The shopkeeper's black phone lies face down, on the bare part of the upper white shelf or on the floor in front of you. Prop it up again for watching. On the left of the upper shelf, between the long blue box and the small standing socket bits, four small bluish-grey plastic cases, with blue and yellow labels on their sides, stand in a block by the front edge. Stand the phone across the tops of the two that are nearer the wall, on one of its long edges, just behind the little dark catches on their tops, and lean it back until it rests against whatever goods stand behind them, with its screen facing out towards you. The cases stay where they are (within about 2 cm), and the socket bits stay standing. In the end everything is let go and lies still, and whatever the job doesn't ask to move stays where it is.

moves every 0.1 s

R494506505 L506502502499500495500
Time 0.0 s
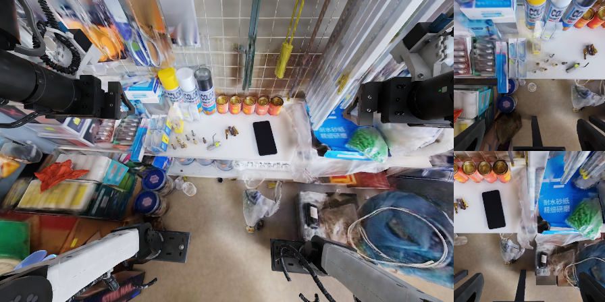C562 R576566303504588548600499494094 L441568310505588547600498493094

R488512509499499500500 L512504505499499489500
R480519515498498500500 L521507509498499482500
R477521520499498500500 L528509511497499476500
R477523524499499500500 L532511513497499472500
R479525526499500499500 L534510513497498470500
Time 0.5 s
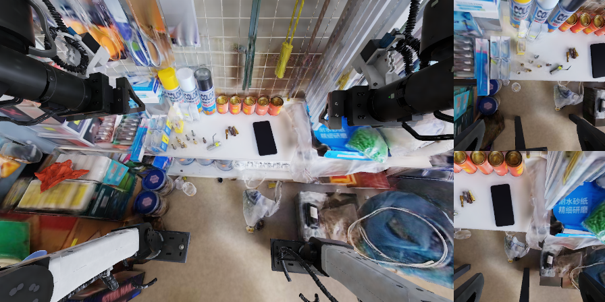C562 R567575307499590543600501501094 L447571313521587544598479496094

R480526527499501499500 L535509514497498469500
R480526527500501499500 L536506514498498468500
R480526527500501499500 L536505515498499468500
R480527527501501499500 L536504515498499468500
R480528527501500499500 L536503515498499468500
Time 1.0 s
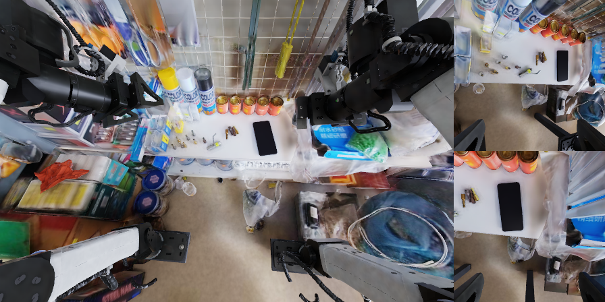C562 R557586315498592539600500505094 L457575318546578542586449501094

R481529527500500500500 L536503515498499468500
R481529527500500500500 L536502515499499467500
R481530527500500499500 L537500515499499467500
R481531525500499499500 L538498515500500467500
R482532525500499499500 L539494514501501468500
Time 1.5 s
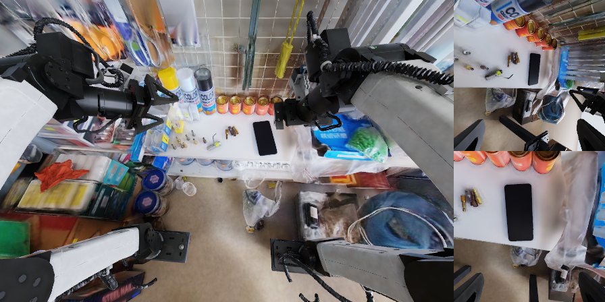C562 R549599323496593536600501509094 L467581323567561541563423510094

R484533524500499499500 L537492514501501468500
R484535524500499500500 L536489513502501468500
R485536523500499500500 L536487513503501468500
R486537523499498500500 L535485512503501468500
R487537522 L535481512505501468500
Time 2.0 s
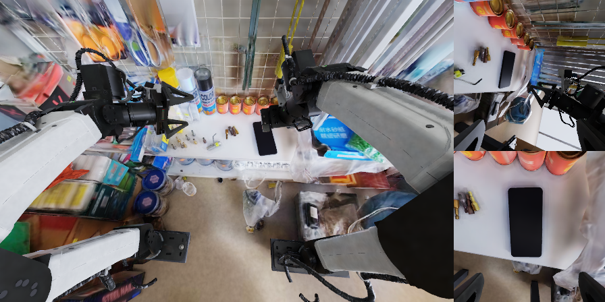C562 R544613331495594532599501511094 L478588328582538543533407518094

R487536521499498500500 L532477511506501470500
R489527515 L524474508507502476500
R492523513 L519473507508503481500
R494521511501498500500 L515478506507503484500
R495522510 L515487503504503487500
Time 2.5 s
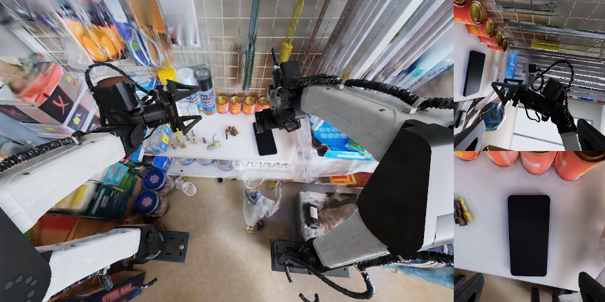C562 R542622336495595532599501513094 L485585332587515547509402516094

R495523507 L514491500503504489500
R495518505 L511491499503503492500
R495515504 L509492499503503493500
R496513504 L509495498503503494500
R496515503 L509498499502503494500
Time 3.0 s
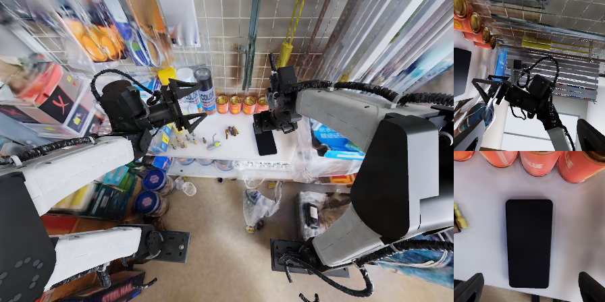C562 R542626339495594533599501513094 L488583333588506546499401515094

R496517502 L509500498501502494500
R496517502 L509499498502502494500
R496515501498498500500 L507498498502501495500
R496512501 L505497499502501497500
R496509500 L504497499
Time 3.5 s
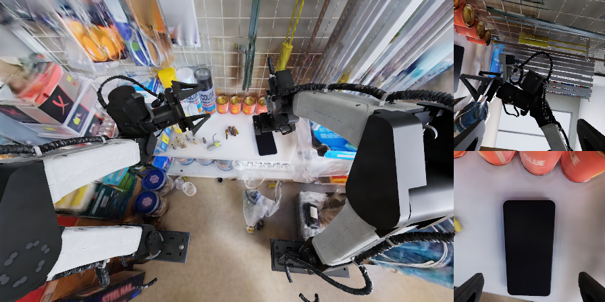C562 R542629339495595532599501513094 L489583333589502545494401515094

R497507500 L503498499
R497506500 L503499499
R497506500 L503500499
R497506499 L503501499
R498504499 L502501499
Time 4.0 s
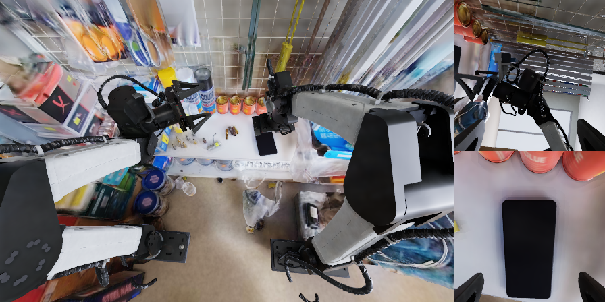C562 R542631340495595531599501513094 L490583333590500544494401514094

R498502499
R498501499
R499502498
R499502498
hold
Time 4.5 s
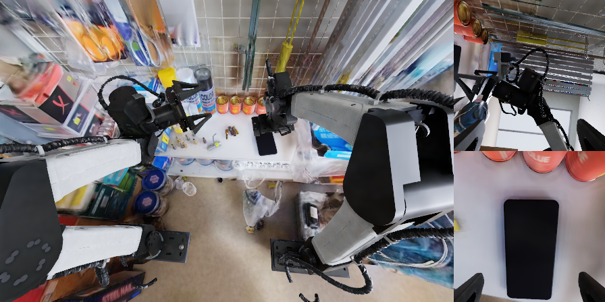C562 R541631339495595531599501514094 L490583332590500544494401514094

hold
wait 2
R500507501502501500500
R499515503504501500500
R499521503506502499500
R499519507508502499500
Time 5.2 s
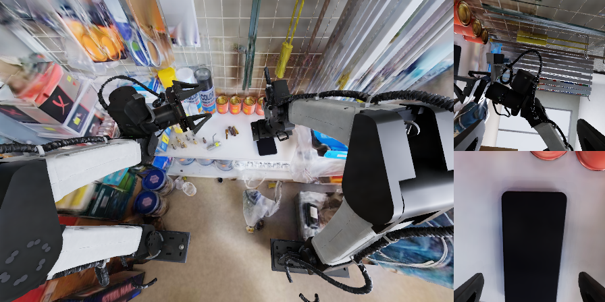C562 R540637337495595532599501515094 L490583332590500544494401514094

R499511510508503499500
R501506512509503499500
R503504512509504499500
R504502509507504499500
R504502509505504499500
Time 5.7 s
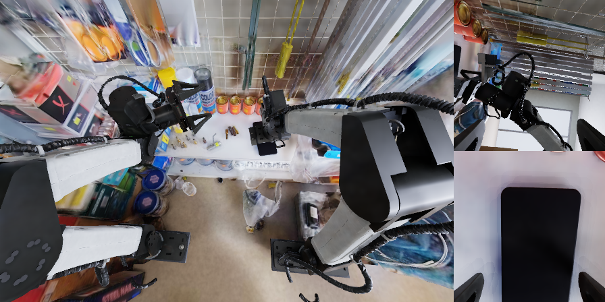C562 R540642338494593537599500516094 L490583332590500544494401514094

R504501509504504499500
R504503507503504498500
R504505505502504498500
R504504504502504498500
R505503504502504499500
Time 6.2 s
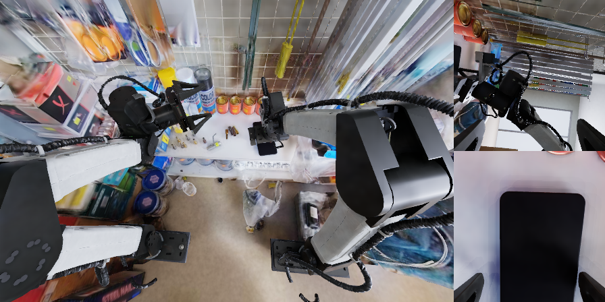C562 R539644339494592538599500516094 L490583332590500544494401514094

R505502504502504499500
R505502504502504499500
R505501504502504499500
R505500503502504499500
R505500503501504499500
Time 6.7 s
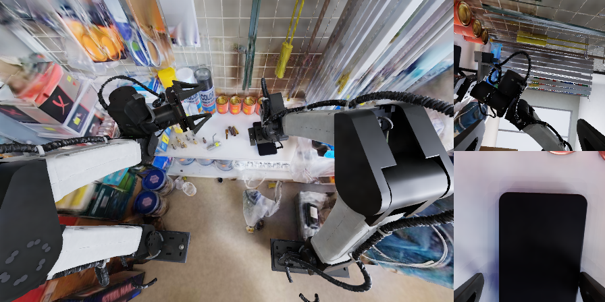C562 R539645340494592539599500516094 L490583332590500544494401514094

R505500502501504499500
R505500502501504499500
R505500502501504499500
R504500501501503499500
R503500501
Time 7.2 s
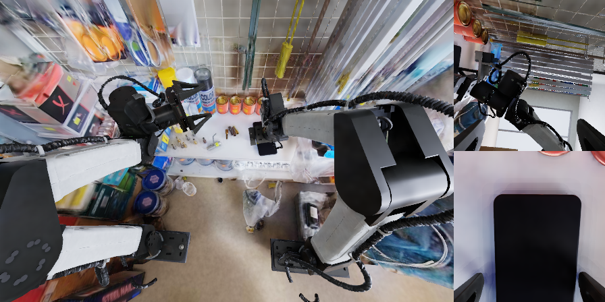C562 R540645340496591540599499513094 L490583332590500544494401514094

R502500500
hold
hold
hold
R501500500500500500460
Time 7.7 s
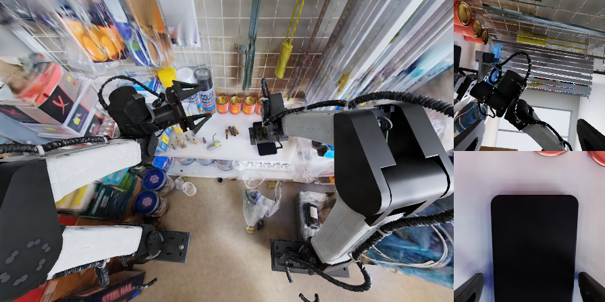C562 R540645340496591541599498512085 L490583332590500544494401514094

R500500500500500500460
R501500500499500500460
R501500499499500500460
R501500499499500500460
R500500499499500500460
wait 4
R500494499
R499488498
R496473497
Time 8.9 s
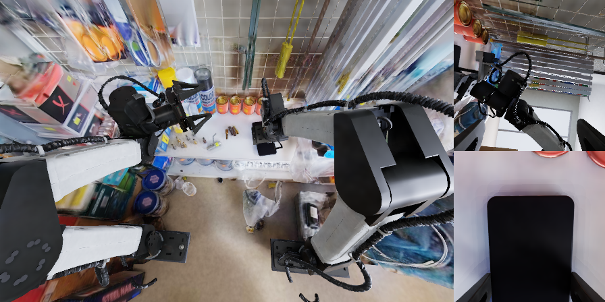C562 R540645340496591540599499512075 L490583332590501544494401514094

R493459496500501502490
R491453497504504509490
R488450499508506517490
R484447505513507524490
R482451505513508529490
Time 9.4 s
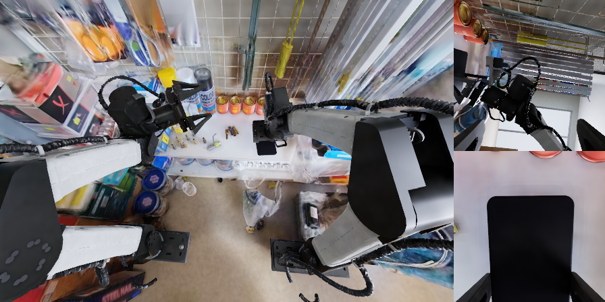C562 R539637336490592538599509506075 L490583332590501544494401514094

R482454506512508531490
R481453510514508532490
R478449513515507533490
R476445514516506534490
R475442515516504535490
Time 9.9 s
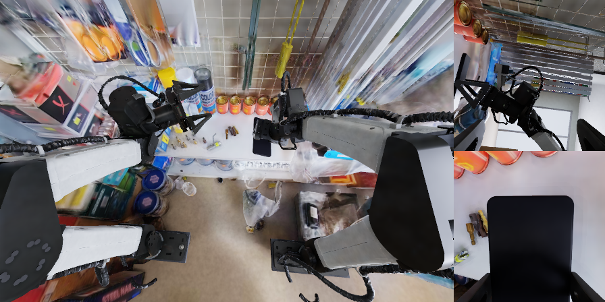C562 R535631334468585543592539492075 L490583332590501544494401514094

R474441515516503535490
R473440513515501536490
R472439512514500536490
R472437511514498536490
R472435510513497536490
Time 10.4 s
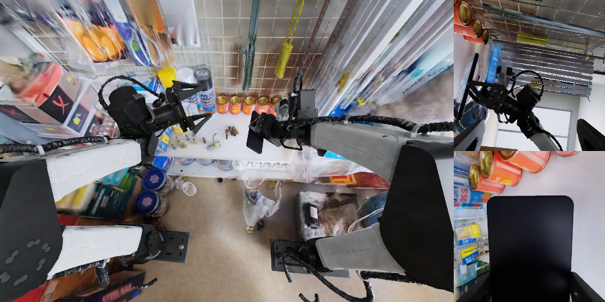C562 R529624334445569547572568485075 L490583332590501544494401514094

R472433508513495536490
R471431506513493536490
R471431504512490535490
R471430502511488534490
R471431500510486533490
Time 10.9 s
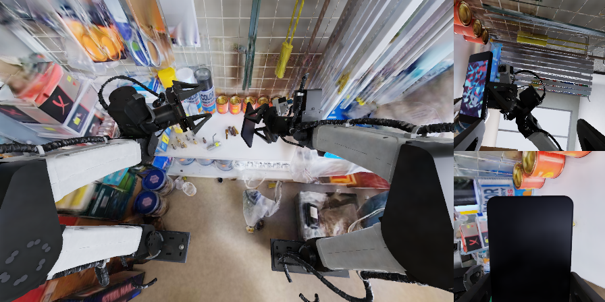C562 R521612336424545546543589483075 L490583332590501544494401514094

R471434498508484532490
R471438497506482531490
R471442495504479529490
R470441494503476527490
R469436494504474525490
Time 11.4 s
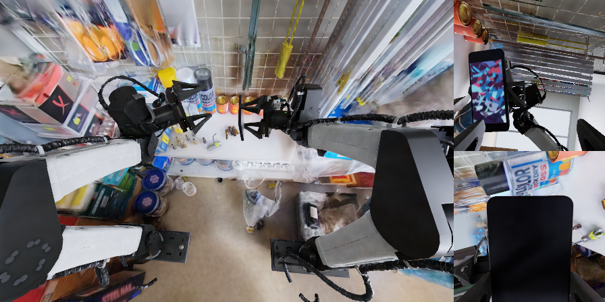C562 R514603336408521533514596476075 L490583332590501544494401514094

R470435493507475521490
R472440489508475517490
R480452488509480511490
R488462489511486507490
R493470490512490505490
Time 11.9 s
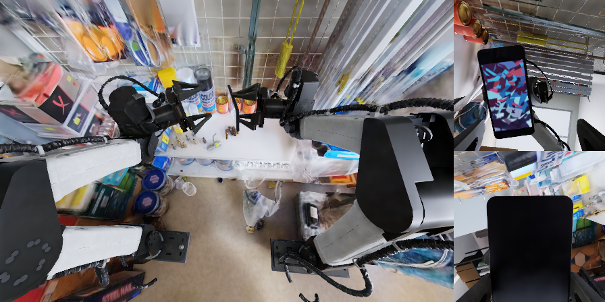C562 R507593336402507518502596473075 L490583332590501544494401514094

R494474492512492504490
R495476492512493503490
R495478493512493502490
R495480494511494502490
R496482496509496501490
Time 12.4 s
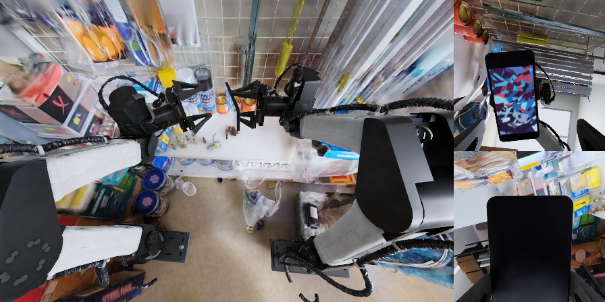C562 R506589334401504512501598478075 L490583332590501544494401514094

R498487498508498501490
R500492499505500500490
R501494500503500500490
R501496500
R501496501
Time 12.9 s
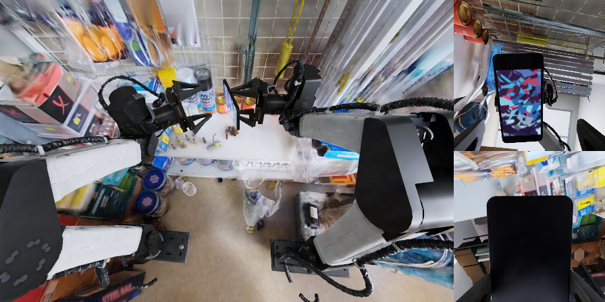C562 R505587334401503510501598482075 L490583332590501544494401514094

R501497500
R501498500
hold
hold
hold
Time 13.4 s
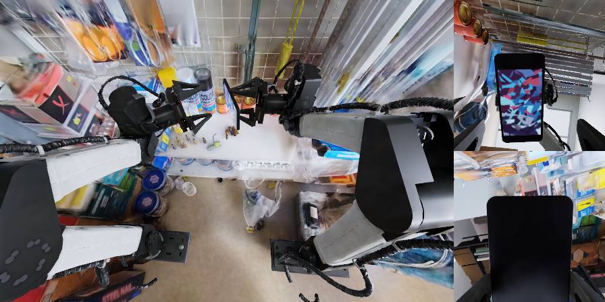C562 R505587334401502510501599484075 L490583332590501544494401514094

hold
hold
hold
hold
hold
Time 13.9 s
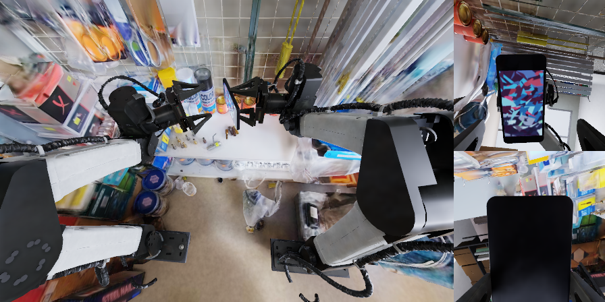C562 R505587334401503510501599484075 L490583332590501544494401514094

hold
hold
L509501496500502500500
L519501493500504500500
L528502488500506500500
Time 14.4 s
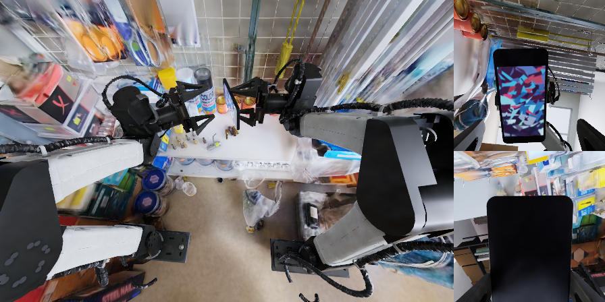C562 R505587334401503510501599483075 L494583331591501541494401514094

L530503487499506500500
L528503486499506500500
L524502487500506500500
L516502491500504500500
L512502493500503500500
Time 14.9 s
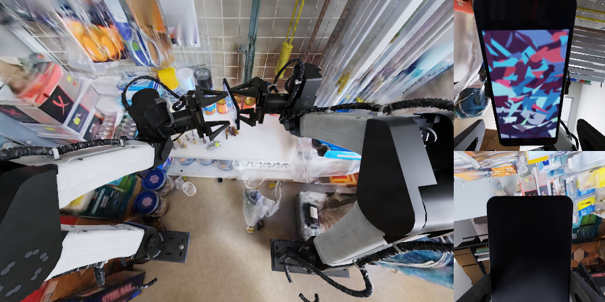C562 R505587334401503510501599483075 L505583325595501531496401515094

L510501494500503500500
L511502493500503500500
L510502494500503500500
L508501495
L507501496500502500500
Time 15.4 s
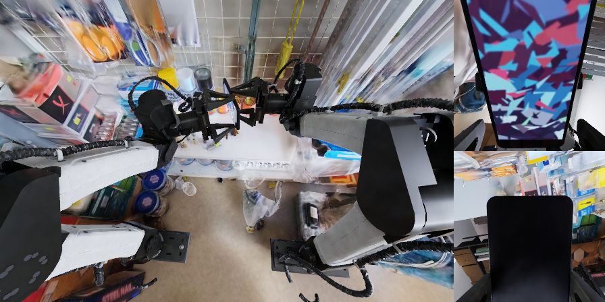C562 R505587334401503510501599483075 L509583322596501527497401515094

L505502497
L505502497
L505501496500502500500
L504501497
L502501499
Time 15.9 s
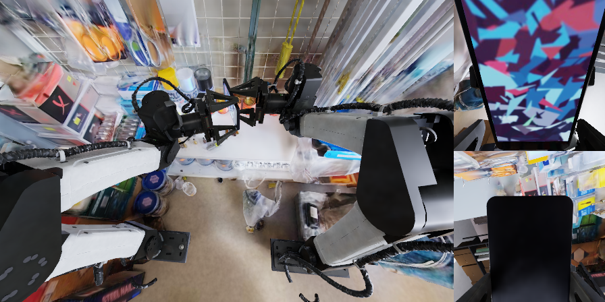C562 R505587334401503510501599483075 L511584320597501525497401516094

hold
hold
hold
L501501500500500500460
L501501500500500500460
L501501500500500500460
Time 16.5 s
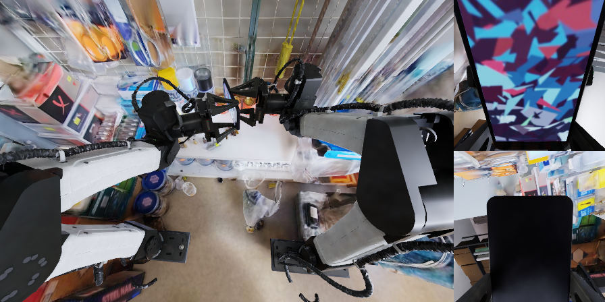C562 R506587334401503510501599484075 L511583320597501525497401515075

L501501500499500500460
L501501500499500500460
L501501500499500500460
hold
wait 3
R500500500499501500520
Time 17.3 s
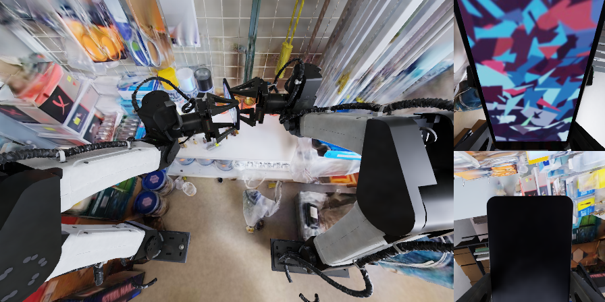C562 R506587334401503510501599484075 L511584320597501525497401515075

R500500500499501500520
R500500500499500500518
L498498502
L497496503
L497496503
L490496507
L483496511
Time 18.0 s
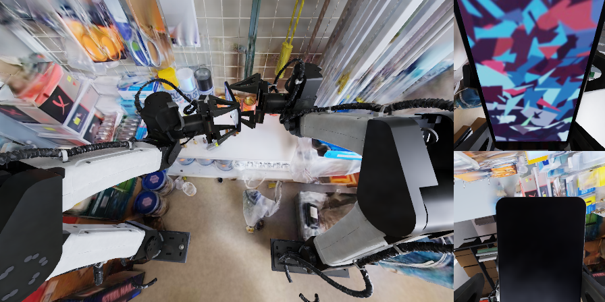C562 R506586334401503511501598482093 L511585320597502525498402518075

L471496517500493502490
L464495520499487504490
L474493513499490504490
L472487512501487505490
L468485514502484507490
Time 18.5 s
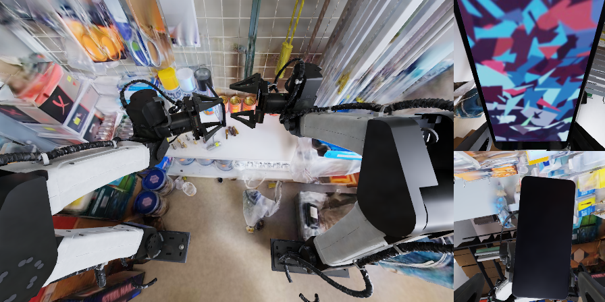C562 R506586334401503511501599484093 L500588327592509539499403526075

L473485512503486506490
L468486516503483507490
L466487517502482508490
L472485513503486507490
L466482516504483507490
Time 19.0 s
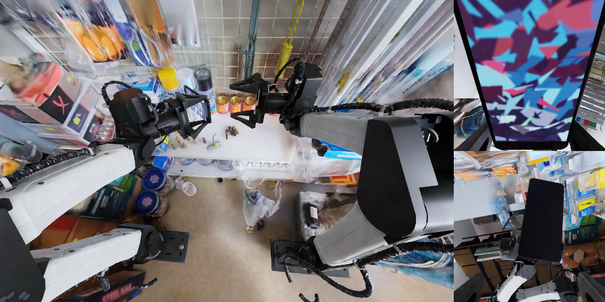C562 R506586334401503511501599484093 L488590332580520557500406533075

L464479517504482508490
L471477514505486507490
L467476516505484508490
L464477516504482509490
L470477513505486508490
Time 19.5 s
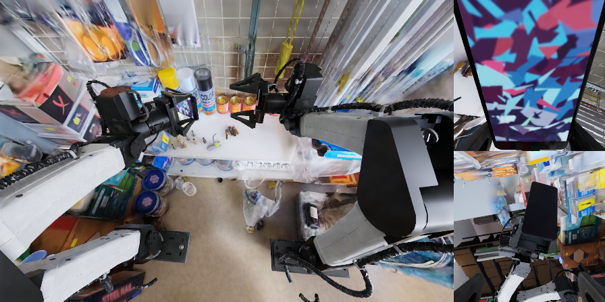C562 R506586334401503511501599484093 L476592337564530571500408540075

L465477514505484509490
L462478515504482509490
L470476513505486508490
L467479516505483509490
L464481520504482510490
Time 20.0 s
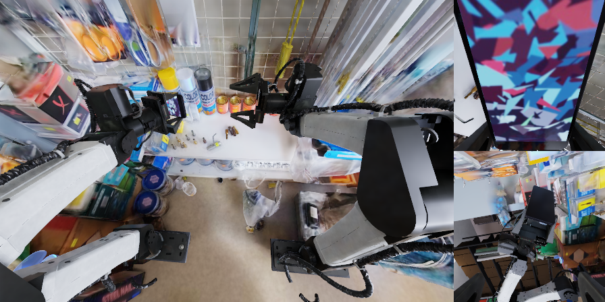C562 R506586334401503511501599484093 L464595341546540579499411545075

L471479517505486509490
L468485522504483509490
L467493526503481510490
L473495523502484508490
L473497526502482509490
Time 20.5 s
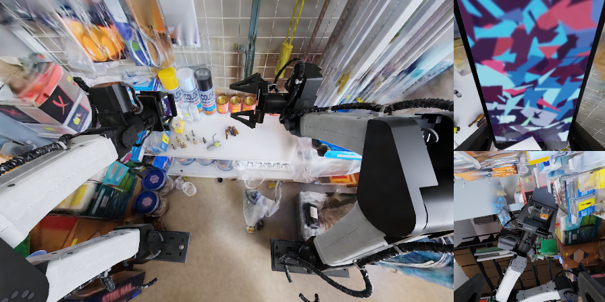C562 R506586334401503511501599484093 L454600346524548584498413550075

L472495531503480509490
L478489528505484507490
L481490529505484507490
L483487529506484507490
L484486531507484507490
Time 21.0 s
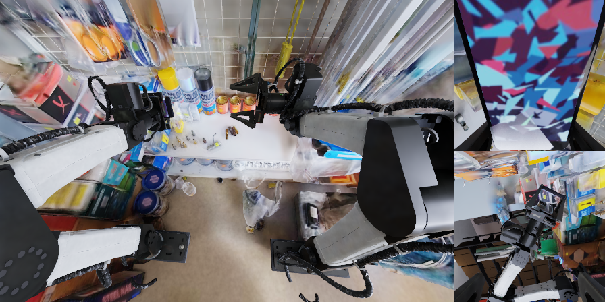C562 R506586334401503511501599484093 L447608352503556583496418556075

L487482527508487505490
L488481524509490504490
L490479523509492503490
L492479524510494502490
L494480523509496502490
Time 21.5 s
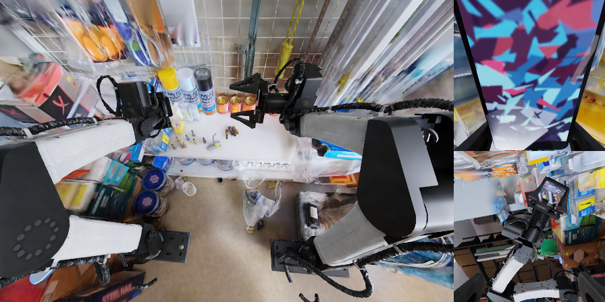C562 R506586334401503511501599484093 L443612356493558582494418557075

L495480521509496502490
L496479521509497502490
L496479521509497502490
L496479521509497501490
L497477519509497501490
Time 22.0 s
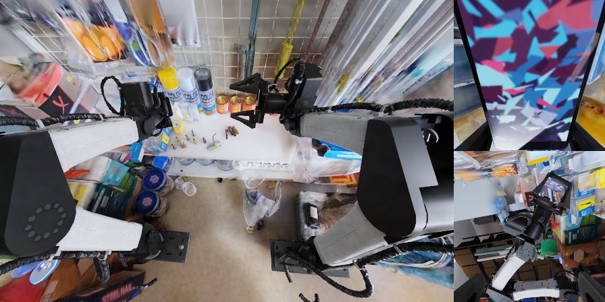C562 R506586334401503511501599484093 L442614358490558581493418557075

L498476517509498501490
L498475516509498501490
L498475515509499501490
L498475515509499501490
L499475515509499501490
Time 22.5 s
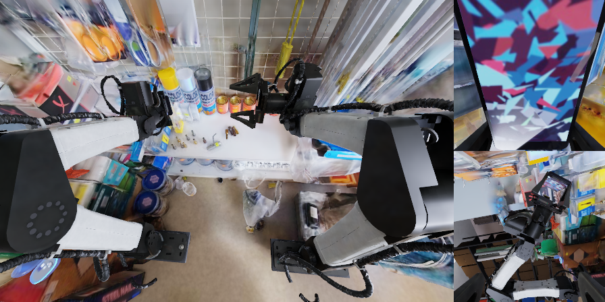C562 R506586334401503511501599484093 L442613360490556582493417555075

L499478513508499501490
L499485508505499501490
L500494503
hold
L501502499
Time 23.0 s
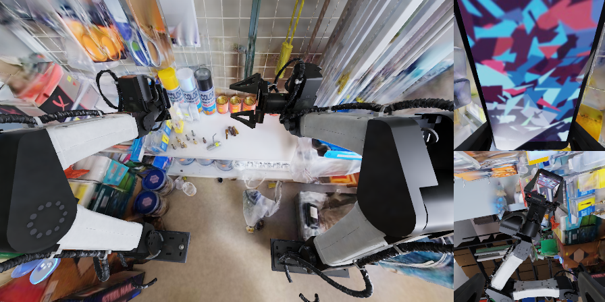C562 R506586334401503511501599484093 L441608363488551585493414550075

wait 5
L500507500498500500490
L500513501497500500490
L500518501495501500490
L500519502495501499490
L500511501497501499490
L500509502497501499490
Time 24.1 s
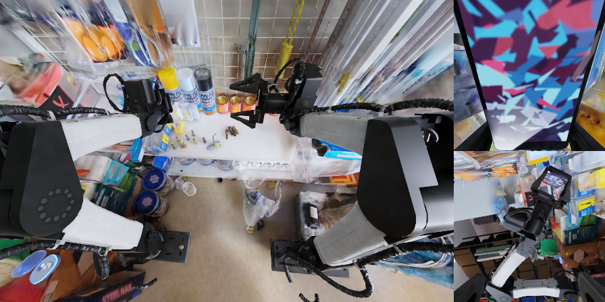C562 R506586334401503511501599484093 L441614363488555583493417555075

L500508501
L500508501
L500509500496501499490
L500509500495501499490
L500509500494501498490
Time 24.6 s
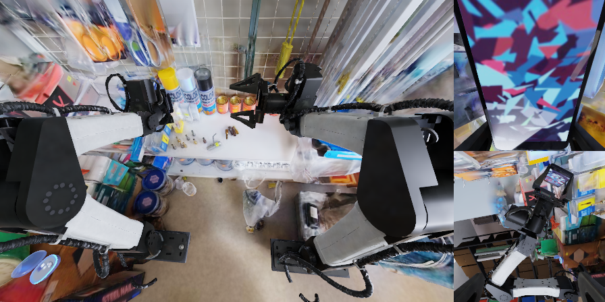C562 R506586334401503511501599484093 L441616364488556582493417556075

L500511498492501498490
L500513496490501498490
L500515495488501498490
L500514495487501497490
L500514494487501497490
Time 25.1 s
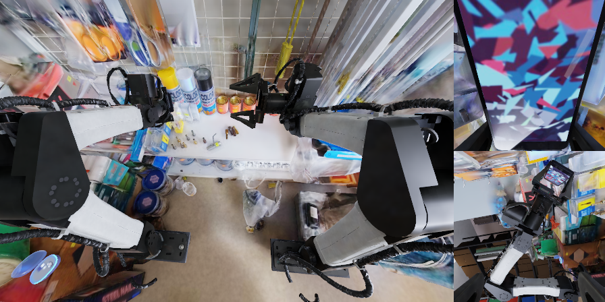C562 R506586334401503511501599484093 L441616365488562578493421562075

L501514493488501497490
L502514492489501497490
L502514492491501497490
L501513493493501497490
L500512493494501497490
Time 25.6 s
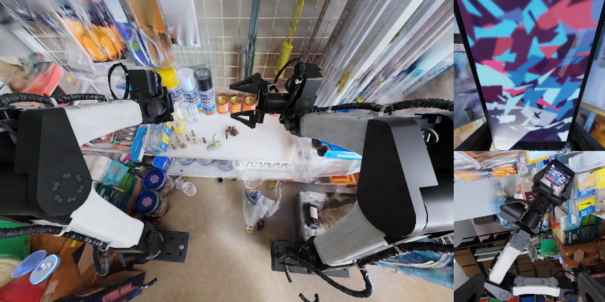C562 R506586334401503511501599484093 L441618365488567574493426566075

L501510494495501497490
L502508495496501497490
L501506497497500497490
L500503498
L499503498
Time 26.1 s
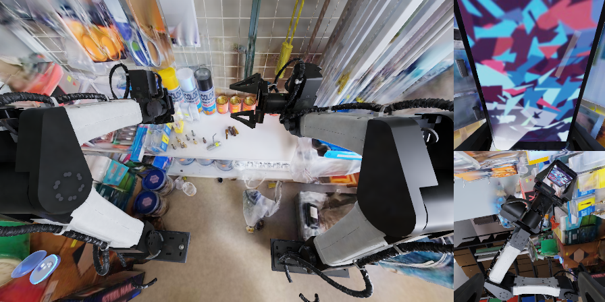C562 R506586334401503511501599483093 L442619364490569572492428568075

L499503498
L499503498
L500503498
L500503498
L500502498
L500502499
L500502499
L500502499
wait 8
L500501499500501501520
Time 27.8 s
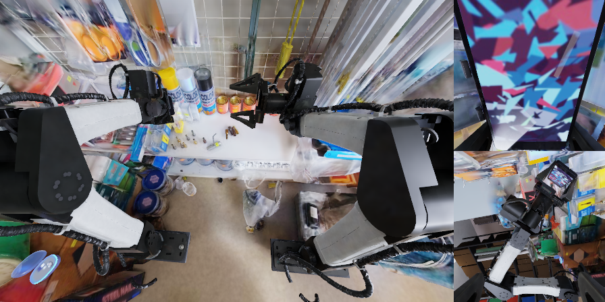C562 R506586334401503511501599483093 L442619364490570571491428569075

L500501499500501501520
L500501499500500501518
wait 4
L500499498
L499498498
L499497497
L499496496
L499495495
L499493494
L499492493
L499489491
L499487490
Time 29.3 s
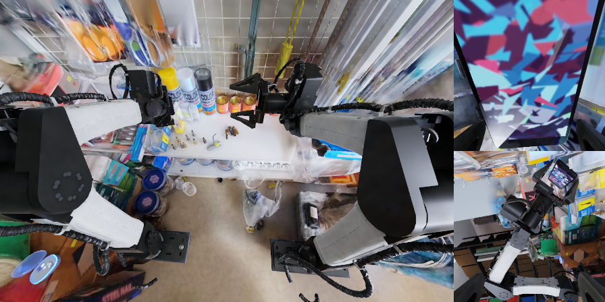C562 R506586334401503511501599483093 L442619364491570571491428569093

L498482487
L498477485
L498470480
L497465476
L497461469
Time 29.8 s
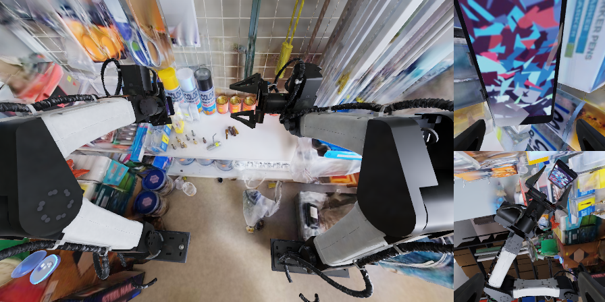C562 R506586334401503511501599483093 L442612360491569572491427568093

L498459465
L498472471
L498486478
L498499486496500500500
L498501488496500500500
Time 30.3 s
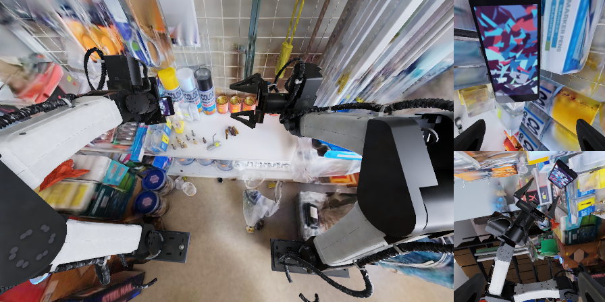C562 R506586334401503511501599483093 L442603354491568572491427568093

L498499490
L499498492
L499496494
L500495495
L500495497
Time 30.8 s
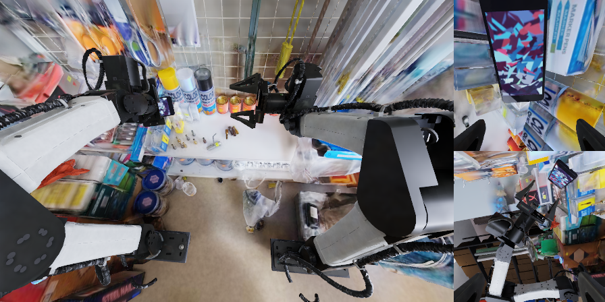C562 R506586334401503511501599483093 L441603352490570571491429569093

L501498499
hold
hold
hold
hold
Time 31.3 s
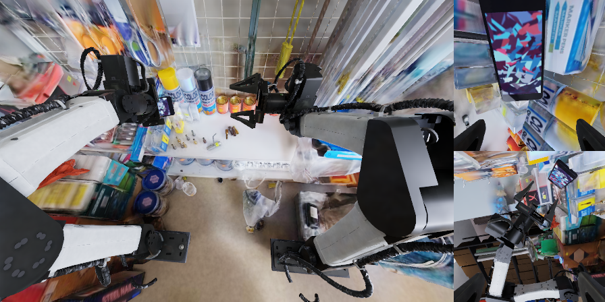C562 R506586334401503511501599483093 L441603352490570571492428569093

hold
hold
hold
hold
hold
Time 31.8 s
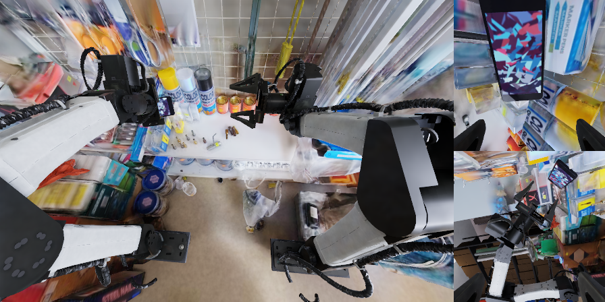C562 R506586334401503511501599483093 L441603352490570571492428569093

hold
hold
hold
hold
hold
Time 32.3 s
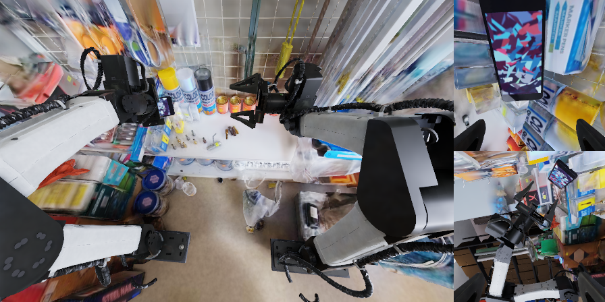C562 R506586334401503511501599483093 L441603352490570571492428569093

done
